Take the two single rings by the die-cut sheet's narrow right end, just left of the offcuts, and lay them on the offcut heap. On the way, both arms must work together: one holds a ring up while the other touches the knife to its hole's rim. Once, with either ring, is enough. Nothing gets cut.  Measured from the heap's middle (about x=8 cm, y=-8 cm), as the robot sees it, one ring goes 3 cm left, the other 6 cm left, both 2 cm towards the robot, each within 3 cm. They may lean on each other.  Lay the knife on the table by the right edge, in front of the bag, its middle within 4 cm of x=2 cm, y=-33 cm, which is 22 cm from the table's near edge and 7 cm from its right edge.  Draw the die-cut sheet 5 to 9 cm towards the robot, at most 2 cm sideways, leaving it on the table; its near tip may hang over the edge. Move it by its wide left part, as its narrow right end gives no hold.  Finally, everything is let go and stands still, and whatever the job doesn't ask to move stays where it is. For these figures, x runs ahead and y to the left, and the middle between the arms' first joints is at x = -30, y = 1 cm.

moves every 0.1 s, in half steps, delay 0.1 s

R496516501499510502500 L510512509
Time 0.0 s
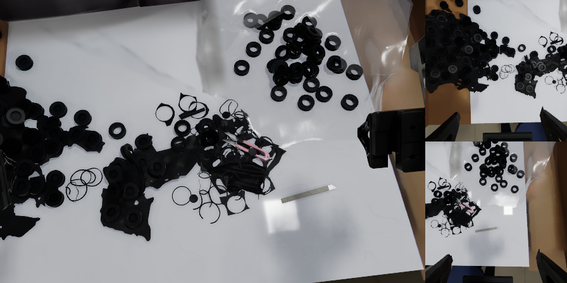C570 R561618297493587548599502511092 L427618283496588547600499509092

R490532499499518502500 L522524518
R484546498499530504491 L536540529498496499493
R486546492501540502491 L545550531497492497493
R492534492503540503495 L538542527499490498500
R496534493503544503494 L536546527499488498494
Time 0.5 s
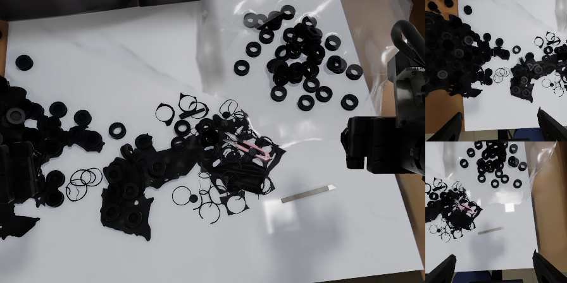C570 R557627297496589546600504501084 L433625289498589546600498507086

R495536496505544504494 L538548533498486499494
R493538496503544503500 L541552532496488499500
R495540495503544503493 L540558534494486498495
R495538496505546504493 L542562536494486498495
R497536497506544502500 L542558536496488499500
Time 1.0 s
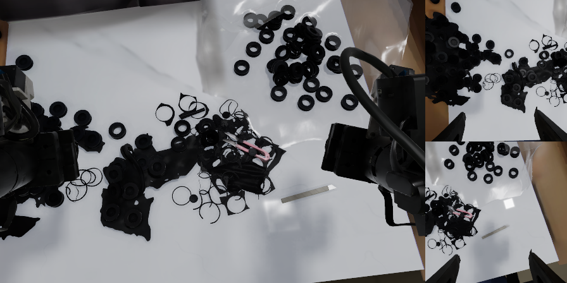C570 R554638296505589545598505479073 L443635296498589546600498510077

R496536499508546502494 L542560535496488499494
R496538499508548502494 L542560535496488499494
R496536499508546502500 L540558534496488499500
R498538501508546502494 L542560535494488498494
R495544503508546502494 L542560536496488501494
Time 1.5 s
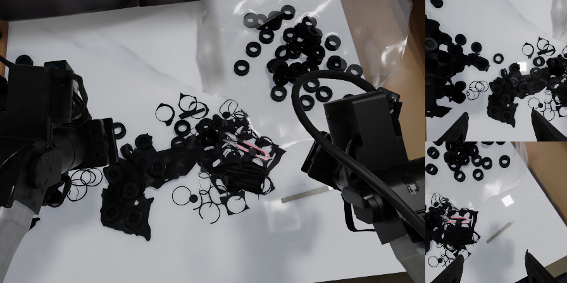C570 R550648295513589543590507457064 L453646304498590544599496513069

R495546503506544502500 L542558535496488501500
R495546503506544502493 L542562535496488501495
R495546505508546502493 L544562537496488499495
R495544503508544502500 L540560534496490499500
R493546502508544500494 L542558535498490499494
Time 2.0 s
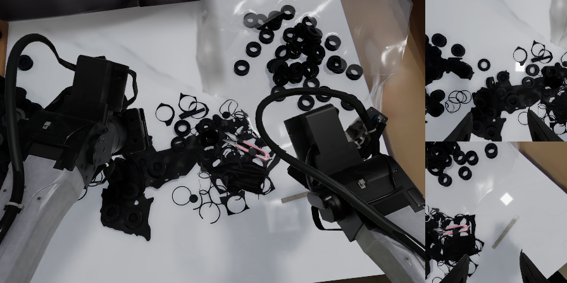C570 R548658295521589540579509439054 L462656312497590543599496516061

R493546504508546500494 L545554539500490500494
R493544504508544500500 L545550539500490500500
R493546502510544501494 L548548544500490500494
R491546502510544501494 L552540554504490499494
R493544502510542501500 L549534555507490498500
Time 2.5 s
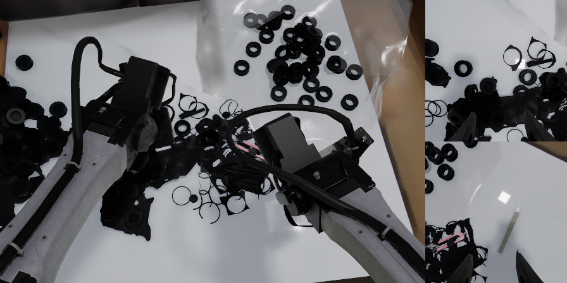C570 R544670294529590534560510421044 L472671318496593538598496519052

R493542504511540499493 L545532548505490497495
R495536505511538499493 L538526544504492499495
R495532503509534498500 L534520541506492500500
R499526504509528498500 L531514538506494500500
R499520504509522498500 L526510532506494500500
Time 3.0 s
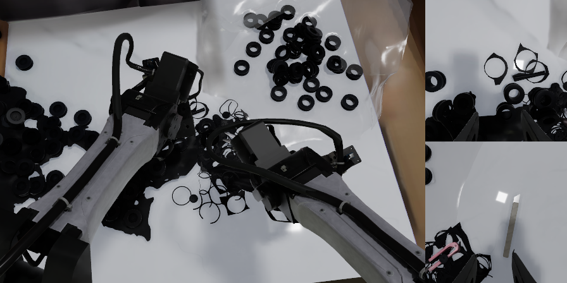C570 R541679294535590528542512410036 L480680325496593537598496522047

R499516504509520496500 L523506529506494500500
R499514504507516496500 L520504526506494500500
R499514504507516496500 L518504526506496500500
R498512506507514496500 L518504526506496500500
R498512506507514496500 L518504526506496500500
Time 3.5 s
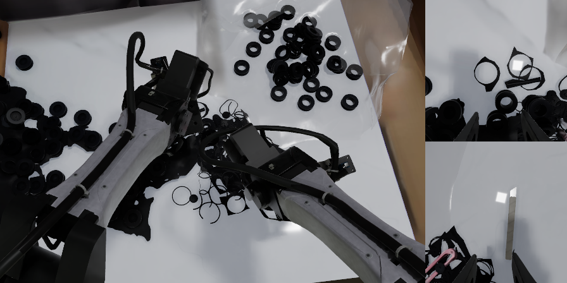C570 R540683294537589525533513406036 L482683327496593537597495523047

R498510506507512498500 L518504524506496500500
R500504508507508498500 L515500521506498500500
R500500506507506496500 L512496518506498500500
R502500507505504495500 L510494517506498500500
R502498507505502495500 L510494517
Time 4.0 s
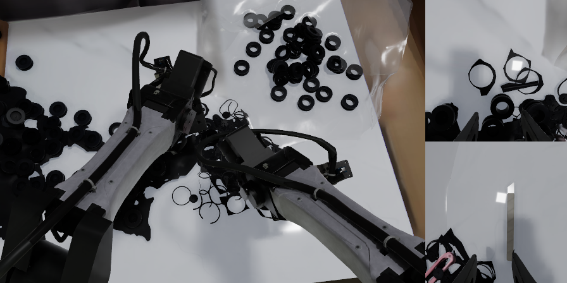C570 R540685294538589525527514405036 L484685328496593537597495524047

R502498507505502495500 L508494517
R502496507505502495500 L508494517
R503498505 L508496510
R501498504 L505498505
R501498504
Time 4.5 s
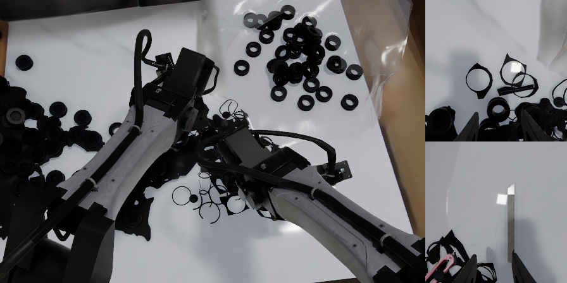C570 R540685294540588526527515405036 L485684330496592539597494524047

hold
hold
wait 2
R505508497494500498500 L501508496497500503500
R513516491489500495500 L500518492493500504500
R516526488486500492495 L499530487490500506500
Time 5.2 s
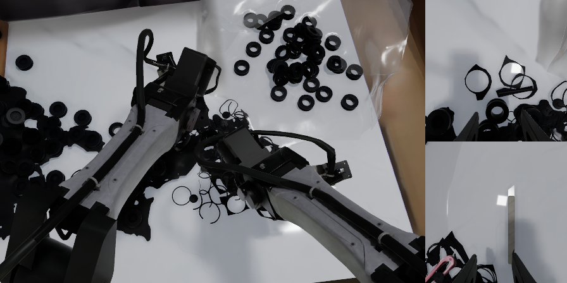C570 R541685294541588525527515405036 L485684331495592539597495525047

R514526487486498492495 L498534483490500506500
R514526487485498494500 L496532484491500504500
R513520489487498494500 L495526486491500504500
R513514491489500495500 L495520486493500504500
R513514491491500495500 L495518488493500502500
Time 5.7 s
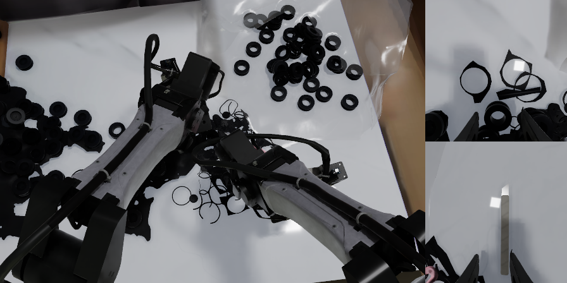C570 R542690293545587520528507404032 L485689330493593536597498525047

R513514491491500495500 L495516488495500503500
R513516491489500495500 L495518488493500502500
R513518489489500495500 L495522486493500504500
R510512492490500497500 L495520486493500502500
R510504494494500498500 L497512489
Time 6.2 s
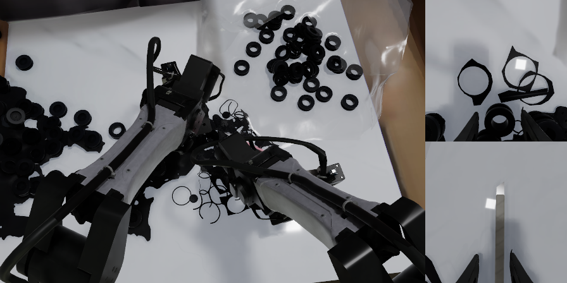C570 R542693291547587516528502404032 L485692329492594534597499525047

R509502496 L496506491
R507502496 L496506491
R507502496 L497506489
R509502496 L496506491
R507502496 L496506491
R505502495 L496506491
R504502495 L496506491
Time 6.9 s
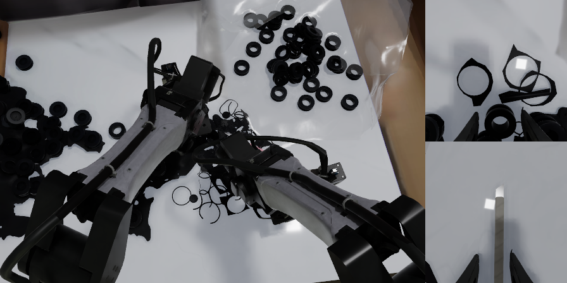C570 R543693291548587515528501404032 L485692329492594533597500525047

R501502496 L498506491
R501502496 L498506493
L498504493
L500504494
L499504496
L499504496
L499502496
L501502496
hold
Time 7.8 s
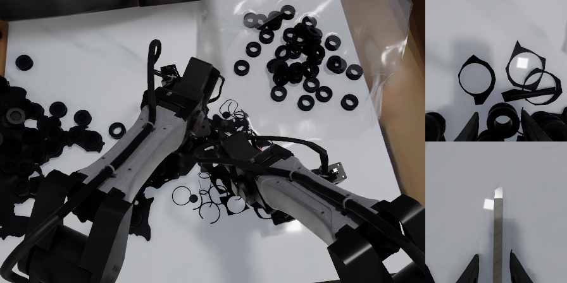C570 R544693291548586514528500404032 L484693328491594532597501525047

hold
R499500498498502501469 L502500499500500500479
R499500498498502501469 L502500499500500500479
R498500499499500502491 L498498499499500502490
R498502499499500502492 L498500499499500502492
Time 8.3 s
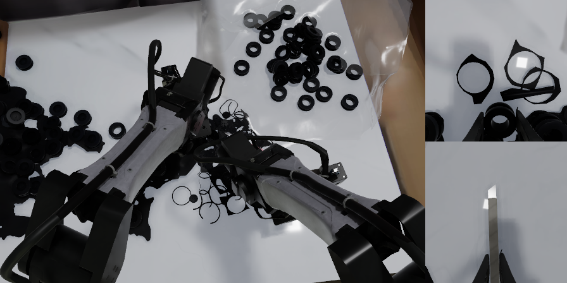C570 R544693291548586514528499404009 L485693328492594532597500525034

R498502499499500502492 L499498502502500501492
R498502499499500502492 L499498502502500501492
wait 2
R495486505507500506492 L499492502
R491470510512500510492 L499484502502500499490
R486450519523492513492 L502468507507500496490
R482430528534482513492 L504450509512500495490
R483432533533468509492 L505426512515500492490
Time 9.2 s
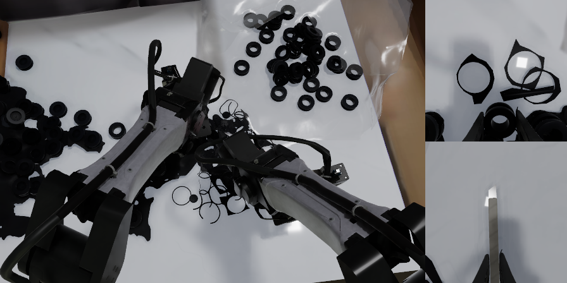C570 R543691291544588517529504404009 L485693327491595531597500525034

R483444531529458502492 L510404517520500489490
R487458523524450494492 L515394521524506482490
R490460520522446489492 L520398518525512476490
R491460518522444487492 L523414513520518472490
R490460520522442487492 L525430507516522473490
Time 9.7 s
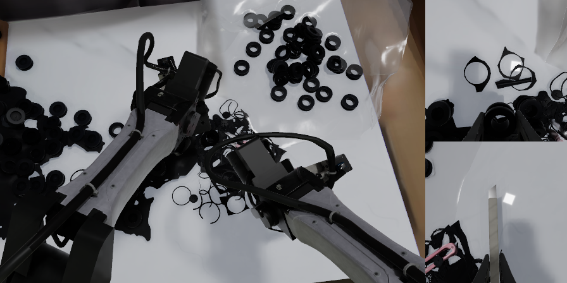C570 R540685295531587539550520416009 L487682327499592539597492523034

R491464516520442487492 L523440506514524473490
R489466516520442487492 L519444505514526473490
R488470513518444488492 L521444506512526472490
R489472511517444490492 L524442504512528470490
R489474511517444492492 L526442505512528470490
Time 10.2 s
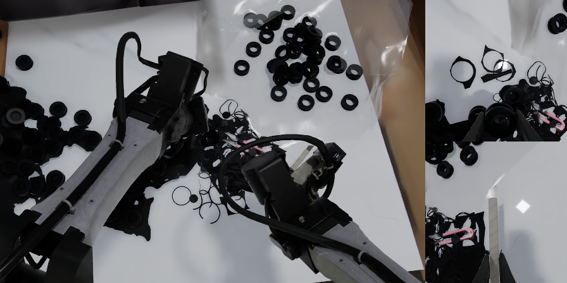C570 R537681298516580557576527440009 L490678326516590540597478510034

R486474513517444492492 L524444503512528470490
R484476512516442494492 L524444503512528470490
R483476510516442494492 L525444501512530470490
R479476509516442496492 L527444501513530468490
R477476508517440498492 L527442501513530468490
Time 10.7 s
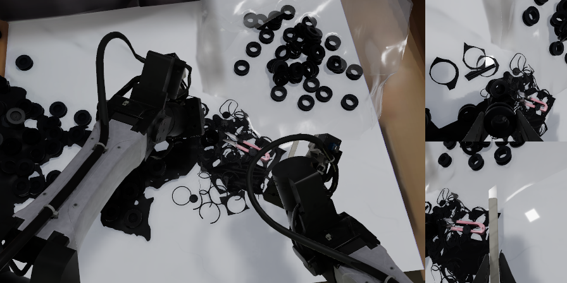C570 R536680300497575566590530470009 L493675325535586537593464497034

R475476510518440501492 L527440501513530468490
R473474507518438501492 L527438499513530468490
R469472506520438503492 L527438499513530468490
R467470505522438504492 L527438499513530468490
R465470505521436506492 L525440501511530468490
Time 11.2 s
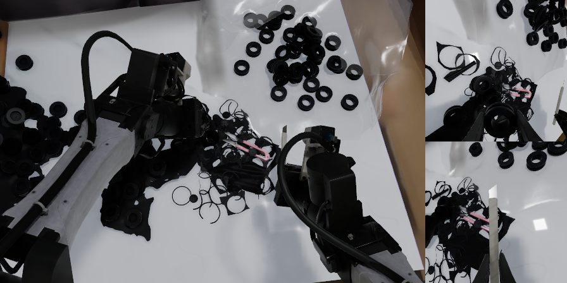C570 R535678302475571566595532501009 L496673323553580530585450485034

R466472503521436506492 L525440501511528468490
R467474505519436507492 L524442503511528468490
R464468509523436508492 L526442503512530466490
R465456515526436509492 L526444505510530465490
R465446521530436512492 L527446507509530467490
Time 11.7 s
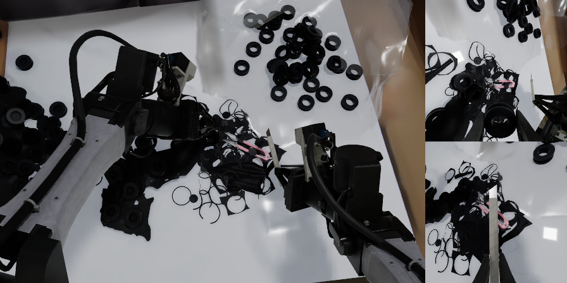C570 R533680301451567555587537533009 L499669319568570520573437474034

R467444522530436512492 L527450507509528467490
R467448520530438512492 L526450509509528467490
R469448521529440514492 L523450508509528467490
R473448522529442514492 L522450510509526467490
R478450521530454512492 L518454511512522472490
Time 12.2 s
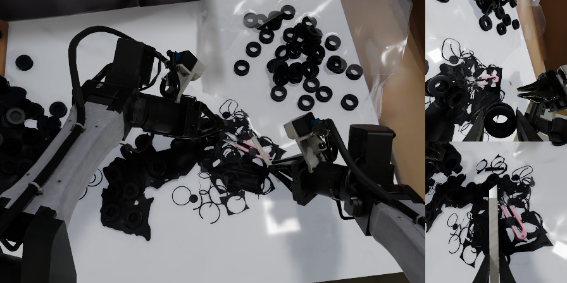C570 R529678302430561536568542560009 L503666317580560507559426468034

R479450523534454512492 L517452513512520472490
R480452519530450512492 L515452513510520472490
R483456524530452512492 L513454514510518472490
R486458527536456514492 L511458513511516474490
R489460526534470512492 L508462515512512478490
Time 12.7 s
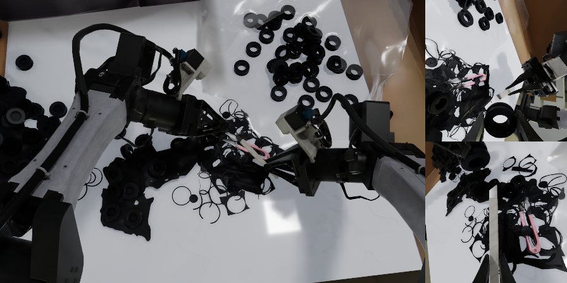C570 R526676302418554517545545577009 L506663316586551497547419465034

R491464525531482509492 L505462518514508481490
R494466521524490504492 L503466519514506485490
R495470519517494505492 L501468519512504487490
R497472518515496504492 L500470521511502489490
R497474518513498504492 L500472521511502489490
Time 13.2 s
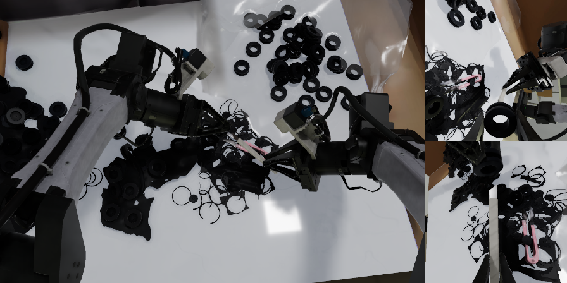C570 R526674304415551513536539585009 L506662316588547494542417463034

R496478513510498503492 L500476516509502490490
R498484508506498502492 L501484511506502493490
R498488506 L503492505
R499494502
hold
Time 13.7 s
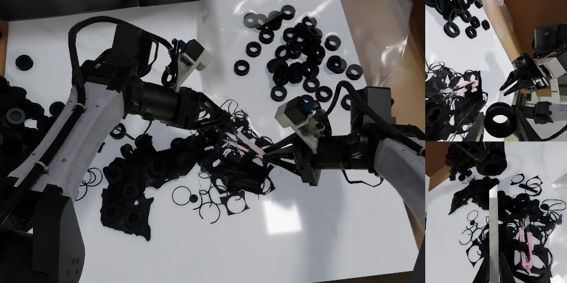C570 R525671306414549515535535587009 L506658318590543495538417459034

hold
hold
R492492508508500502492
R485486517513498504492
R480482519517496507492
R477482516515496506492
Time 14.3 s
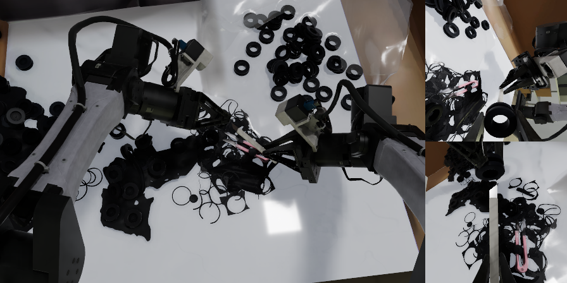C570 R525671308414547517534531589009 L506658318590543495538417459034

R477486508509496505492
R478490504505496504492
R478490504506496502492
R478490506508496502492
R482492503506498502492
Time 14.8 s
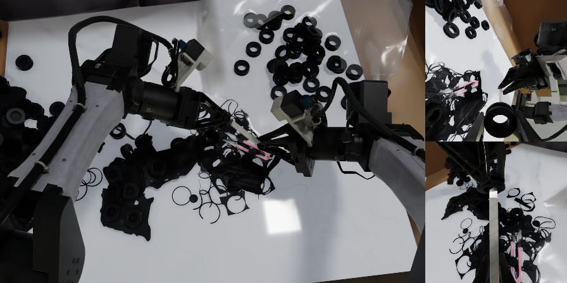C570 R522669311412544519532524592009 L506658318590543495538417459034

R484492504506498502492
R482492503506498502492
R479492502506496500492
R482496499
R487496496
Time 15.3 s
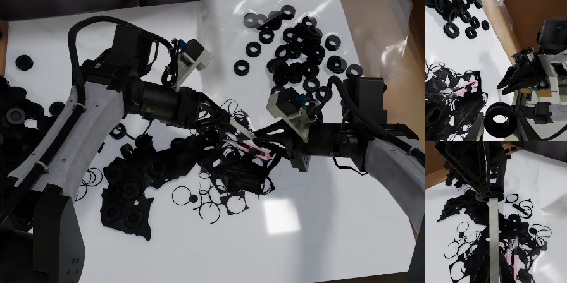C570 R520667313412543520531520593009 L506658318590543495538417459034

R488496497
R488496497
R488496497
R488496497
R490496497
R492496498
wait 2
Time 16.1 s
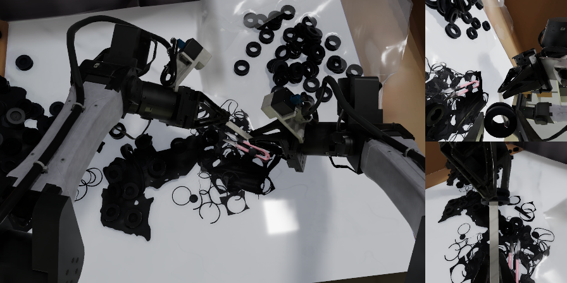C570 R519667313412543519529518594009 L506658318590544496538417459034

R502502499
hold
R502502499
R502502499
R502502499
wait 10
R499502496498498501492
R496500493497498503492
R496500491496496505492
R495498488496496505492
R495498488496496505492
R494498490496496505492
R494498490496496505492
R496498491496496505492
R496498493498496506492
R496498493498496506492
R496498493498496506492
R496498493499496504492
R495498495
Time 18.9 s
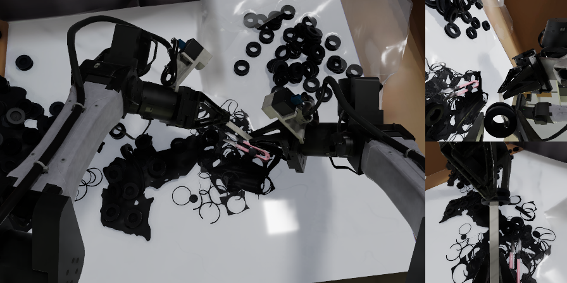C570 R519667312411542519529520594009 L506658318590543496538417459034

R495498496
R495498496
R495498496
R495498496
R497500503502500501492
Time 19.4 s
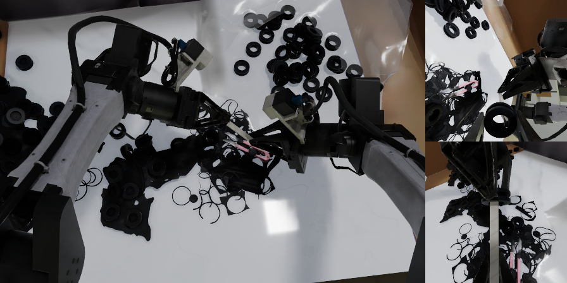C570 R519667312411542519529520594009 L506658318590543495538417459034

R500502508504502499492
R500502508
R500502508
R508506502495504496492
R516508494489506495492
R525510486485508496492
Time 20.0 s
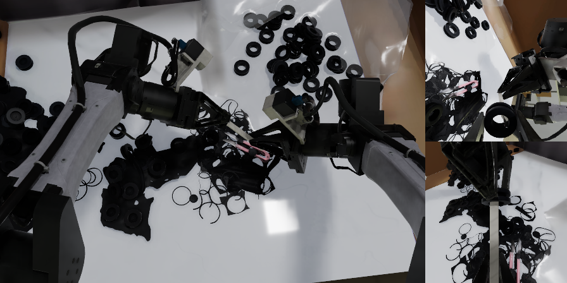C570 R519667312411542519529520594009 L507658318590543495538417459034

R530512483481508495492 L497502503
R532512482481508493492 L492502506
R535512485483508493492 L490502508
R546514492486514492492 L495500503
R552516494484516491492
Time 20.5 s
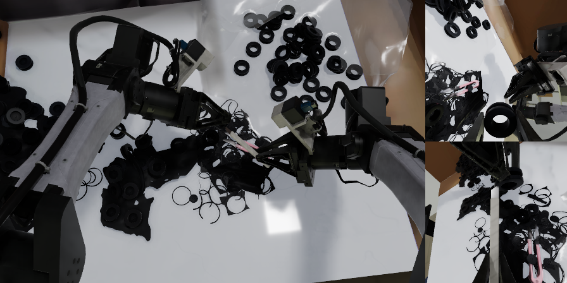C570 R522668304410542512529537588009 L507659318590544496539418459034

R569524498486526482492
R584530503492534471492
R596534506497540460492 L503502497503496505490
R604536508497542451492 L503506497505492512490
R607540511494546448492 L503516488503484526490
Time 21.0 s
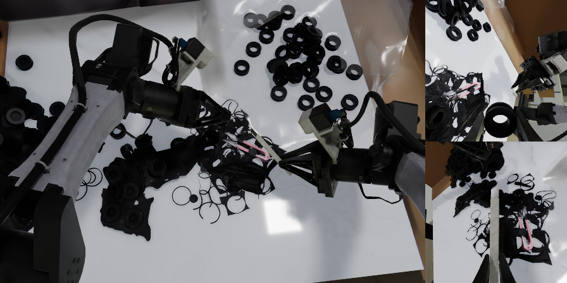C570 R534669302415547523544540581009 L506660319589545497539419457034

R611544510492548446492 L504510485507478535490
R616546509492548446492 L509500482512476541490
R620546510490550445492 L509496484514474541490
R622546509490550445492 L504504487511470542490
R623542507491550443492 L499512489510468546490
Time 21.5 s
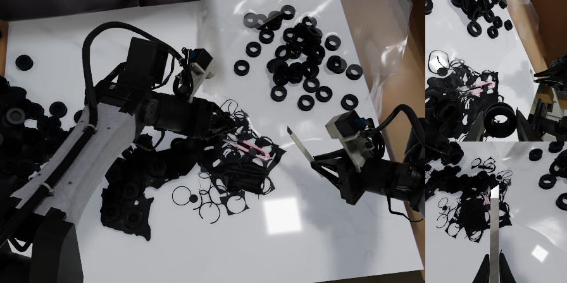C570 R550673303435564542569525568009 L508665318578562510560431459034

R627540506493550444492 L496514491510466546490
R629538505493552444492 L496510493512466547490
R631540499493552444492 L493508494514464545490
R632542495490552445492 L491506495516464546490
R607560488480544459492 L488504497516464546490
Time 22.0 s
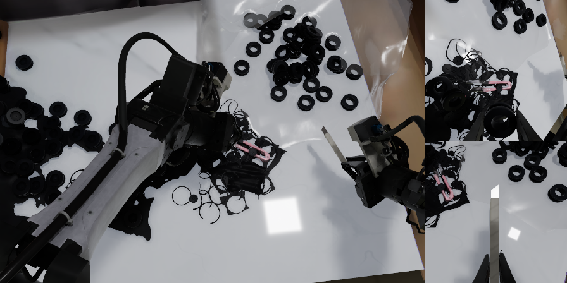C570 R566678304464576554585503553009 L511672315555580523582453467034

R582578481471536476492 L486502498516464546490
R556582478470530488492 L484504498514464545490
R544578477471526494492 L485504502514464545490
R541548486480522490492 L486516506513466543490
R543530493487520488492 L487534511510470540490
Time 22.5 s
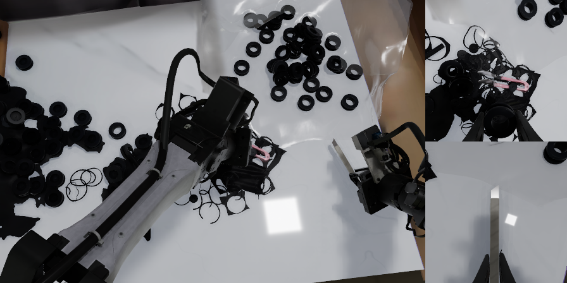C570 R572690301472584547589504545009 L511677312526591533596480480034

R544516498492520485492 L483530508507476529490
R544516500492520485492 L483526508504484522490
R542516499492520485492 L488516507505490514490
R542516499492520485492 L493518504503494511490
R537514496491516487492 L496520501501496511490
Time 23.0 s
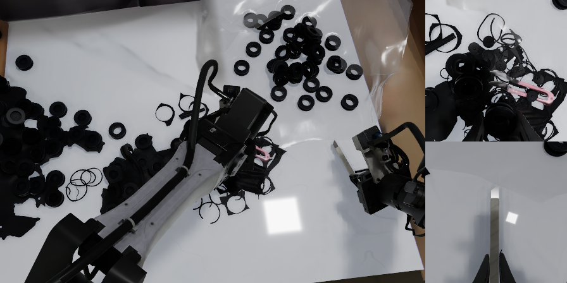C570 R573691301474585547590504542009 L509685312509594534599494489034

R528512495492512490492 L498512501502496509490
R521506498494508490492 L499508502504498507490
R515502500498504493492 L501506502504498507490
R508500500 L499508502504498507490
R503498503 L500512500502498507490
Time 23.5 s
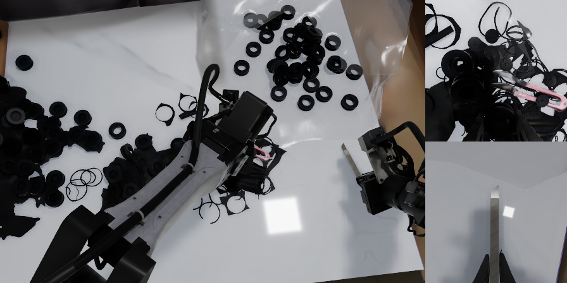C570 R577693300481587545593502536009 L508689312506594532599497490034

L499510502502498507490
L501506502502498507490
L501500502505498505490
L503494505505498505490
L501494502505498505490
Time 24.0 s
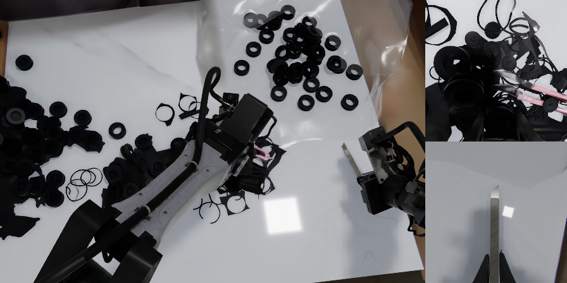C570 R577693300481587545593501536009 L508692312505595531599498490034

L503494503505498504490
L501494502505498504490
L501494502505498504490
L501494502
L501494502
L499496504
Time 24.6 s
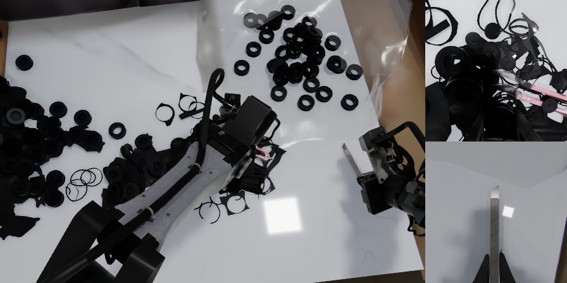C570 R577693300481587545593501536009 L508691312503595532600501490034

L501496504
L501496502
L501496502
hold
R501498502500500500528 L502498501500500500515
R502498501500500500528 L500498500500500500515
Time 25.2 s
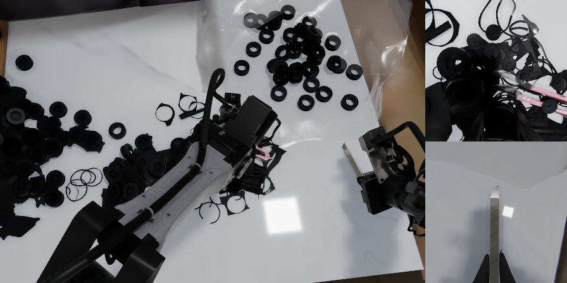C570 R577693300481587545593501536013 L508691312502594533600501491036

R501498502500500500519 L500498500500500500511
hold
R503484505505500495500 L500482500503500497500
R505470505510500492500 L503464503506500493500
R509436511519500484500 L504426507511504489500
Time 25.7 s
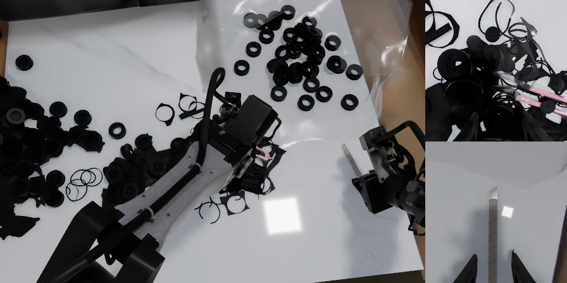C570 R578692300482587545593500536036 L508691312502594533600501491048

R512406516526500480500 L505388514519508483500
R505398504521502485500 L496392515517520484500
R498400493511506491500 L487416511513532489500
R495410488506508493500 L477456508505536495500
R493414481501512498500 L473484501500540500500
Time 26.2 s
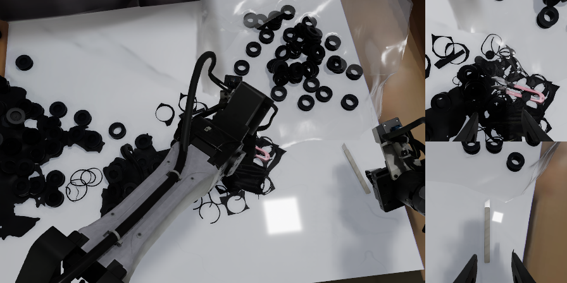C570 R579676300490584554593489534036 L508676316511590542599495484048

R487416473495514505500 L472496494499544504500
R483418472492514506500 L474498491499546504500
R482414474494516507500 L473496493499548502500
R481416472493516509500 L471494494501550502500
R484428477494514507500 L477494494502546501500
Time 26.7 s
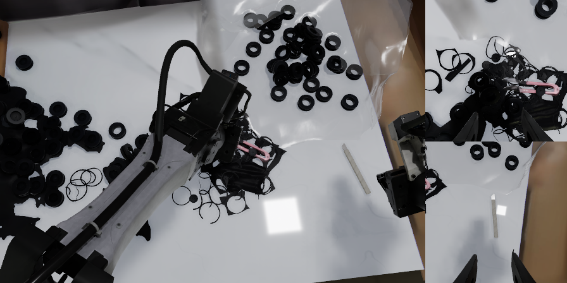C570 R577660293491588547596495527036 L502677318517591538593498463048

R486440482496512505500 L475496493501552502500
R486450484496512505500 L471498492503556503500
R489466489499508504500 L464500494503562503500
R490478497503506503500 L462502494503564505500
R492490498 L465502492503566503505
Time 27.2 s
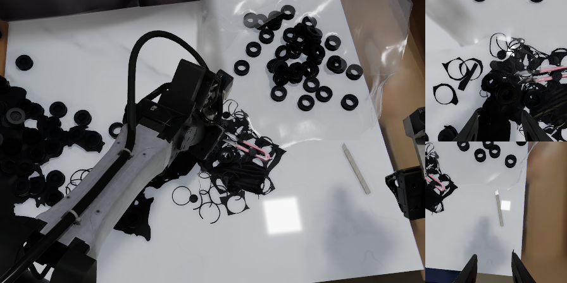C570 R576650289491589544598500520036 L495678320523591533579502439048

R491492495 L472504490503564503505
R491492495 L484504491502552501500
R490492497 L490504491502546499500
R492494498 L491506495503542497500
R494498498 L488506497501538496500
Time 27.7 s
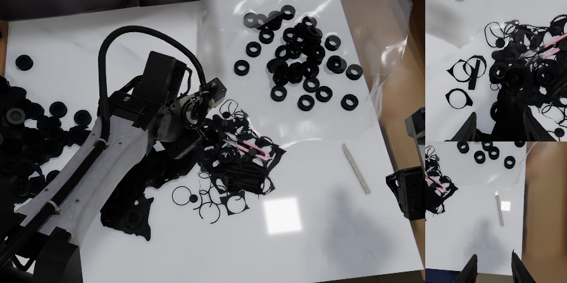C570 R576650289491589545598500519036 L489678321528592528559506420052

R496498499 L488508497499536498500
R496500501 L497506497499528496500
L498506499501528496500
L496506499501528496500
L492506498499526496500
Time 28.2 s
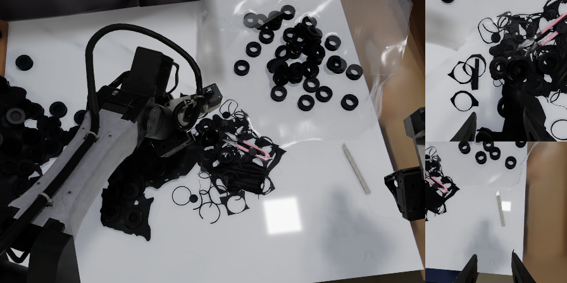C570 R575649289491589545598501519036 L486679321531592524544509411052

L497506497497520495500
L501504496498514493500
L505502495498510493500
L505502495498508493500
L505502495498506493500
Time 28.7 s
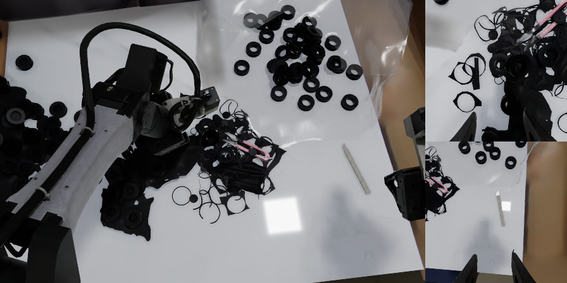C570 R575649289491589545598501519036 L485679322532592522537510408052

L505502495498506493500
L504502495498504493500
L503504497
L501504496
L501504496
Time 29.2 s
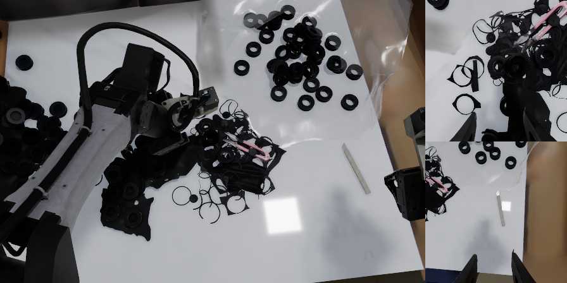C570 R575649289491589545598501519036 L485679321536591521535508407052

L499504498
L499504498
L499504498
L499504498
L499504498
L499504498
L499504498
L499504498
L499504498
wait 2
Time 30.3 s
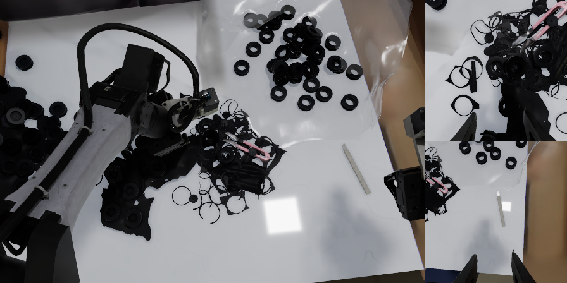C570 R575649289491589545598501519036 L486680321536591521535507407052

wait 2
L497514495497500503500
L496528493493500504500
L495542488490500506500
L493546488488500505500
L492540490490500506500
L493530494493500504500
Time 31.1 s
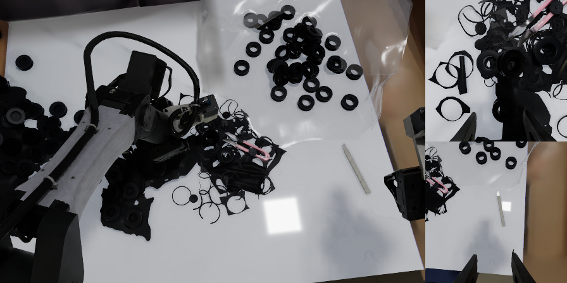C570 R575649289491589545598501519036 L485686319535592515535503406052

L495522495495500503500
L495520496
L495520496497500503500
L495520496495500505500
L495522496495500505500
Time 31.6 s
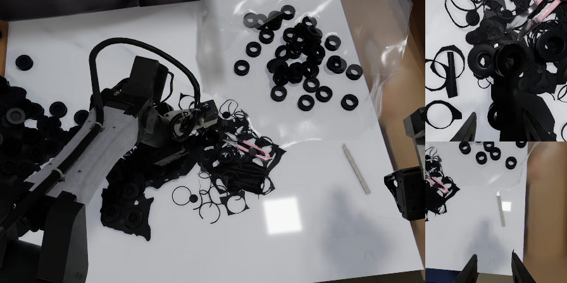C570 R575649289491589545598501519036 L485690318534593512535500406052

L495518496
L496510499
L496504501
L498502501
L498502501
L498502501
L498502501
hold
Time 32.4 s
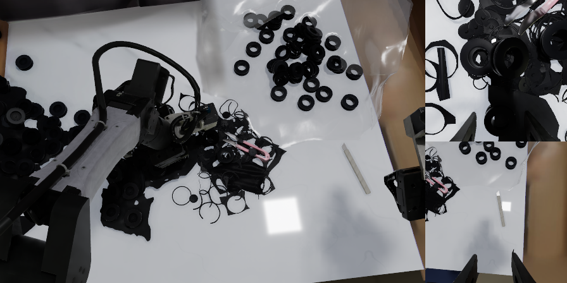C570 R575649289491589545598501519036 L484693317533594510535498406052

hold
hold
hold
hold
L500498500500500500474
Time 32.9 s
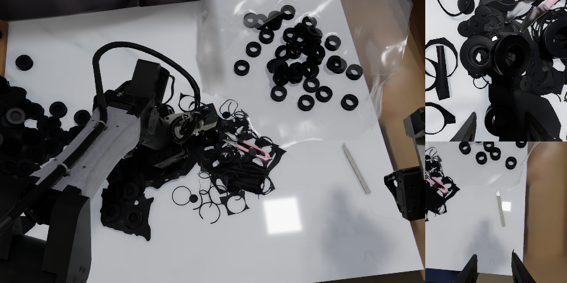C570 R575649289491589545598501519036 L484693317532594510535498406052

L502496501500500500474
L500496500500500500487
L502498501500500500492
L502498501500500500492
L502498501500500500492
L499496502
hold
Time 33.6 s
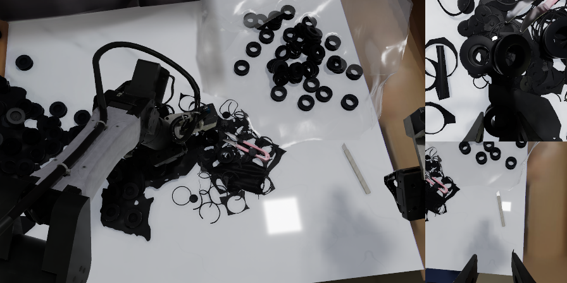C570 R575649289491589545598501519036 L484693317532594510535498406034

L501496502
L501496504
L501496504
L501496504
L501498502
hold
L501482504505500497490
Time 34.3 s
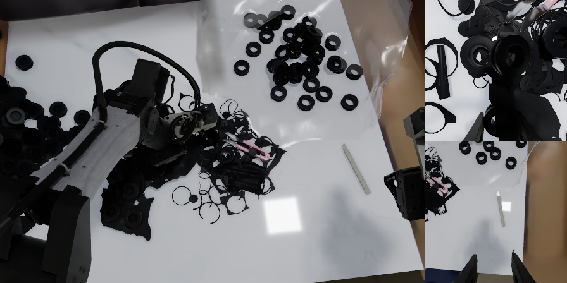C570 R575649289491589545598501519036 L484693317532594510535498406034

L502464507509500496490
L509424511517498492490
L516386517525494490490
L534384505524478488490
L548404491518462488490
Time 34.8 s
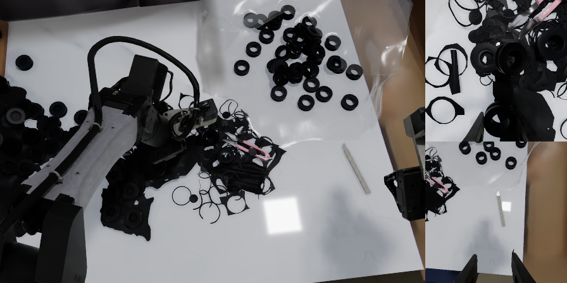C570 R575649289491589545598501519036 L485686319533593516536503407034

L560448471505450489490
L556486453492444490490
L546512453488438492490
L539518455487438494490
L521506469493452496490
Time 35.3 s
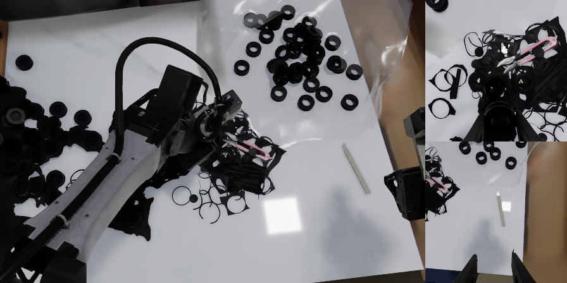C570 R575649289491589545598501519036 L498679314532591527559504419034

L503514480494466498490
L491520489496478501490
L487528488495486503490
L489534487493490504490
L490534485493492504490
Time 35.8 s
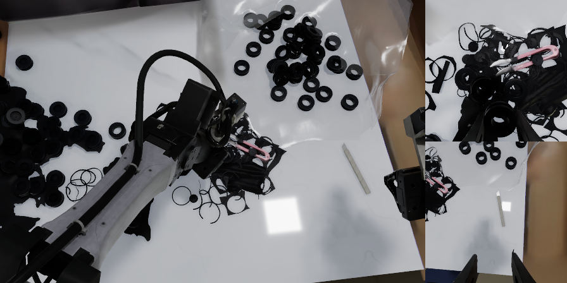C570 R575649289491589545598501519036 L500682312528592529571501429034

L490538485492494506490
L492536485492496506490
L492536485492496506490
L492534485493496504490
L494532486495496505490
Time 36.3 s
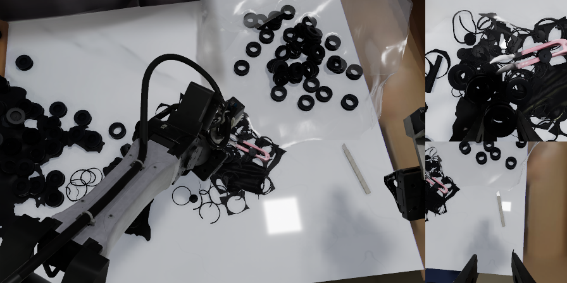C570 R575649289491589545598501519036 L499687311525593526572500430034

L494530486495496505490
L494528486495496505490
L494522486495498503490
L495518486
L495516486
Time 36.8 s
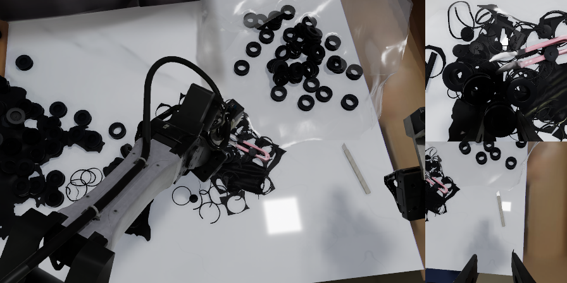C570 R575649289491589545598501519036 L499689311524594525572500431034

L495516486
L495516486
L497512489
L498508493
L501504496
hold
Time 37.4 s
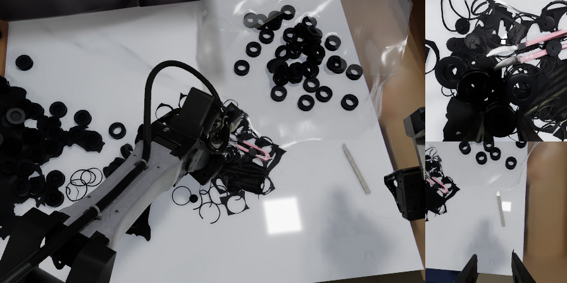C570 R575649289491589545598501519036 L498690310524594523572499431034

hold
hold
hold
hold
L498500501500500500515
L499498502500500500515
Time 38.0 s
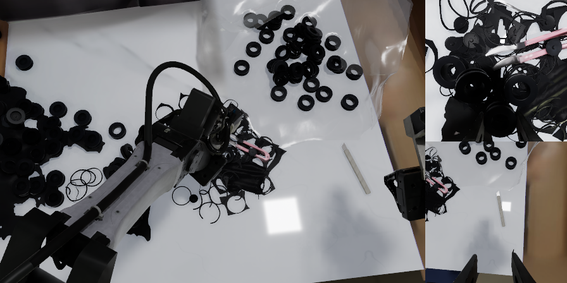C570 R575649289491589545598501519036 L499691309523594523572499431036

L499500502500500500510
hold
L501482502505500497500
L503464505507500496500
L501424513515498490500
L501382519525496486500
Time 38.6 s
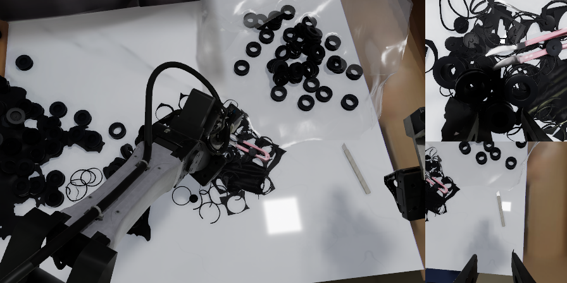C570 R575649289491589545598501519036 L499691309523594523572499431047

L473384530522480487505
L445410535513466491505
L444450530505468497500
L434472536500464500500
L433474540500460500500
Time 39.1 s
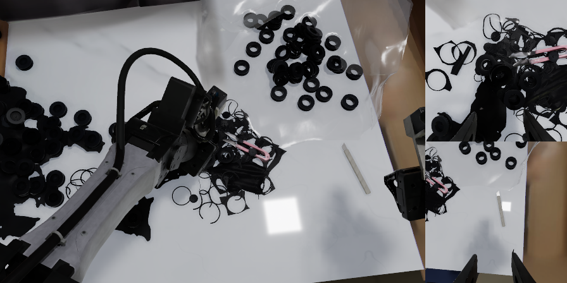C570 R575649289491589545598501519036 L493679313523592532581501441052

L444472538501466498500
L438478543501462498507
L435488540496462499507
L442492536496466501500
L445494535496468501500
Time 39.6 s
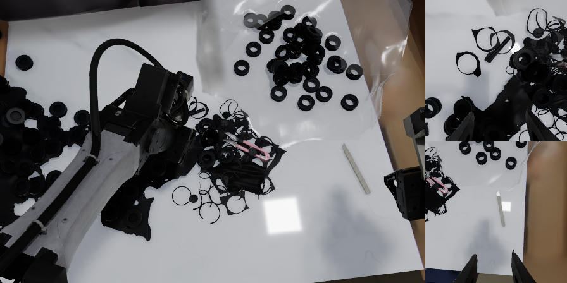C570 R575649289491589545598501519036 L480679318515593533592499461058

L454490533498470499500
L456488533501472498500
L458488530501476498500
L466488524500480500500
L471488523500484500506
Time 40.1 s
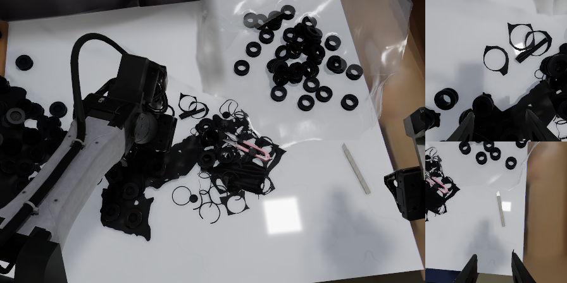C570 R575649289491589545598501519036 L472681321509595531597498476058

L475486522500486500506
L475486522501486498500
L475486522502486499500
L476486520502486499500
L478486519502488501500
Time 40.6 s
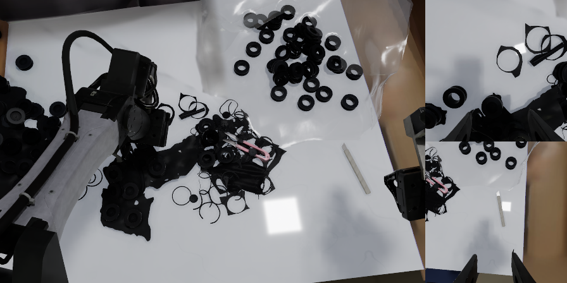C570 R575649289491589545598501519036 L468681323507595529599498484063

L484486519502492501500
L489484518502494501500
L489484516
L489484516
L490484514
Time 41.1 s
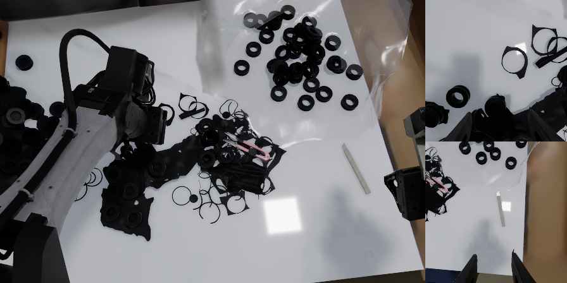C570 R575649289491589545598501519036 L467681323506596528599498487063

L492484514
L492486512
L496492507
hold
hold
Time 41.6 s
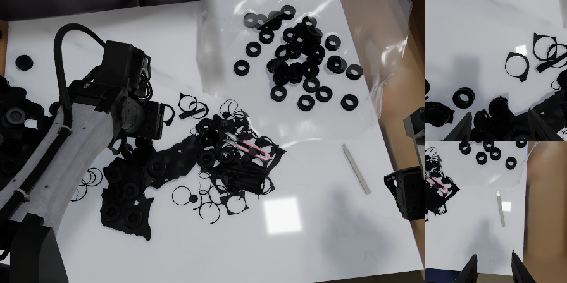C570 R575649289491589545598501519036 L466679325506595530599498488063

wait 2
L501514498498500501500
L501528496496500501500
L502540492491500502500
L502544492491500504500
L502542492491500504500
L502534492493502502500
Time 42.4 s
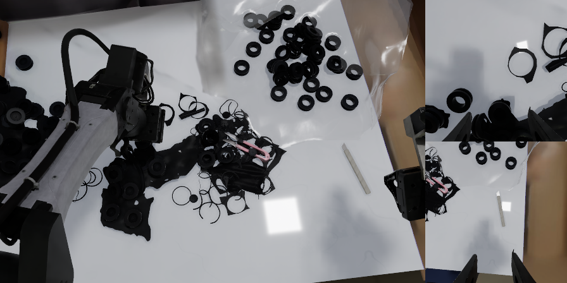C570 R575649289491589545598501519036 L465685324504597525599499489063

L504524495
L505520495498502501500
L504522493496502501500
L505526491494502500500
L504526493
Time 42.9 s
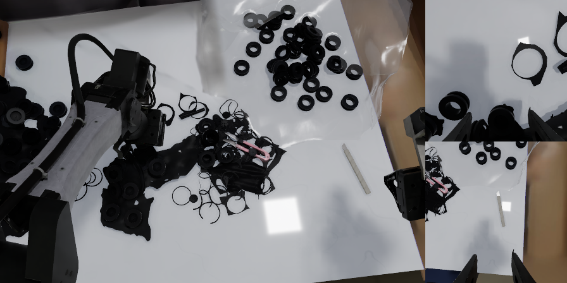C570 R575649289491589545598501519036 L465690323503598522599499489063

L504520493496502501500
L504514493
L505510495
L505506495
L505506495
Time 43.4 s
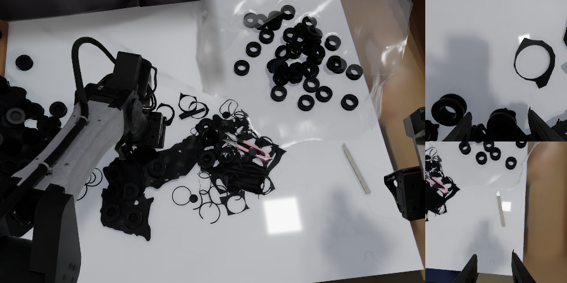C570 R575649289491589545598501519036 L465692323503598520599500489063

L505506497
L505506497
L503506497
L503504497
L501504496
L501504496
L499504496
L500504494
L500504494
L499504496
hold
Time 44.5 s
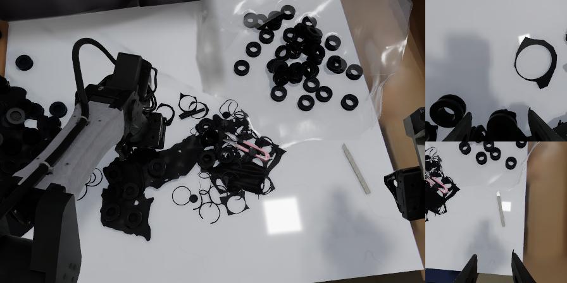C570 R575649289491589545598501519036 L465693323502598519599500489063

hold
L493500488
L486500475
L488494459
L491494442
L495494434
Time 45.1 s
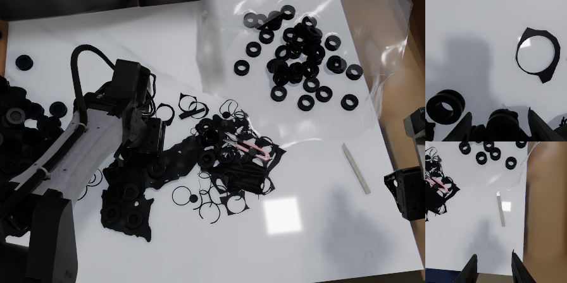C570 R575649289491589545598501519036 L464693320503598521599499489063

L499494435
L498494454
L503494457
L505492460
L506492456
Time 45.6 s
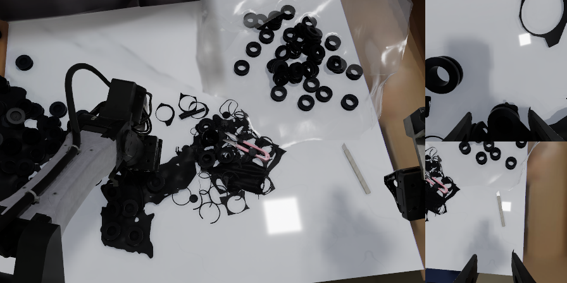C570 R575649289491589545598501519036 L463693311502598520599500489063

L506492464
L506492471
L506492472
L506492471
L506492471
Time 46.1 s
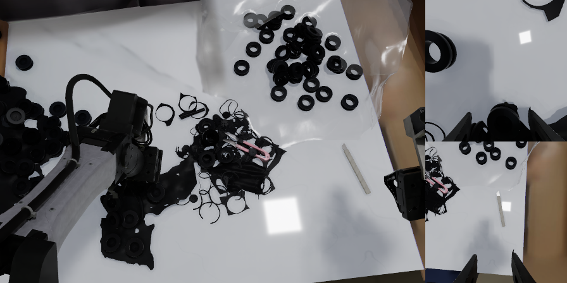C570 R575649289491589545598501519036 L463693306502598520599500489063

L506492471
L506492479
L506492485
L505492489
L505492489
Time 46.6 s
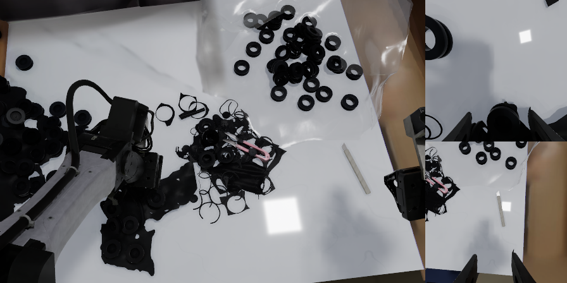C570 R575649289491589545598501519036 L464693303502598520599500489063

L505492489
L505492489
L505492491
L505492495
L504492501
L501492502
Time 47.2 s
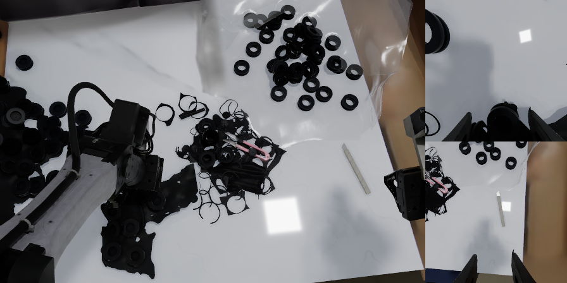C570 R575649289491589545598501519036 L464693302502598519599500489063

L501494502
L501494502
L501496504
L501496502
L501498504
L501498504
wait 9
L505488512504500499500
L508478523507500498500
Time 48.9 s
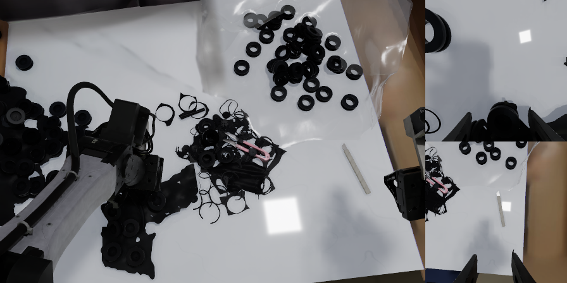C570 R575649289491589545598501519036 L464692302502598520599500489063

L509444527516500494500
L508414529525500490500
L493388519529496492500
L475376514528490495500
L454382500521484500500
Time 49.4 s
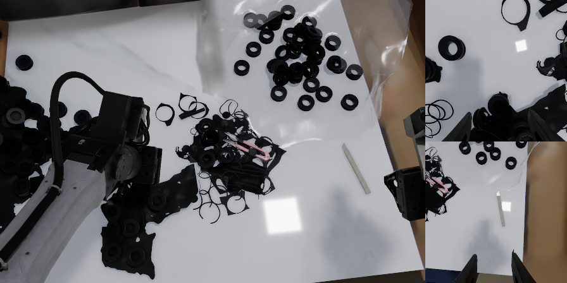C570 R575649289491589545598501519036 L465679304506595530599497489063

L435388495516478502500
L429398493513476504500
L431404495515476506500
L442424499513480506500
L450444501510484507500
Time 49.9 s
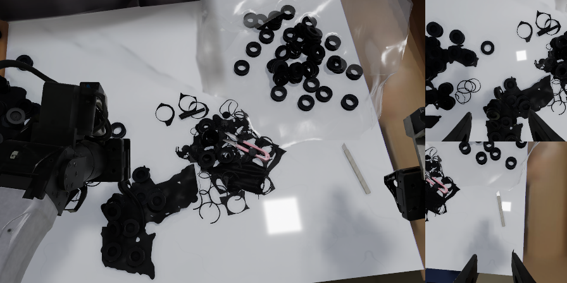C570 R575649289491589545598501519036 L455657301503593538600497499063

L465468505507488506500
L476486506505490505500
L483492508503494505500
L484494506503494505500
L484494506503494505500
L483494508503494505500
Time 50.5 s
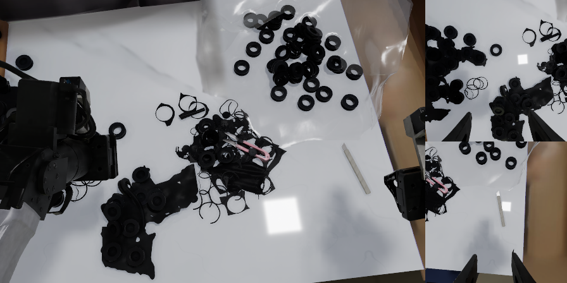C570 R575649289491589545598501519036 L452653300501592540600498503063

L486494506503494505500
L490496506
L495500503
hold
hold
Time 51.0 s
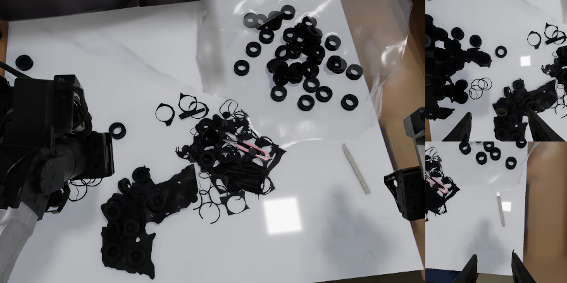C570 R575649289491589545598501519036 L450652301498591541600500505063

hold
hold
hold
hold
hold
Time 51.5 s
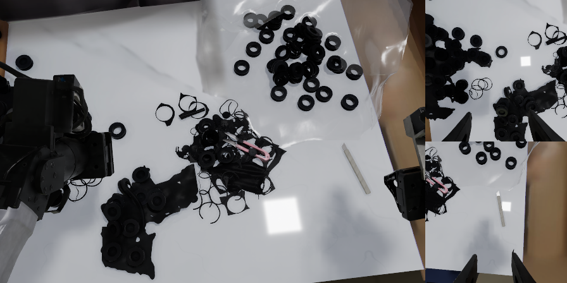C570 R575649289491589545598501519036 L450652301497591541600500506063

hold
hold
hold
hold
hold
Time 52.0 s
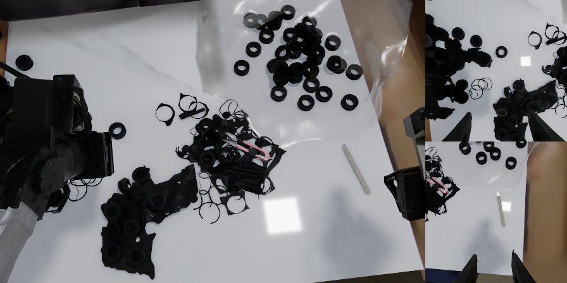C570 R575649289491589545598501519036 L450652301497591541600500506063

hold
hold
hold
hold
hold
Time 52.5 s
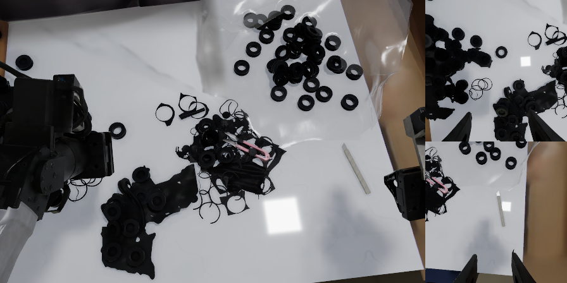C570 R575649289491589545598501519036 L450652301497591541600500506063

done
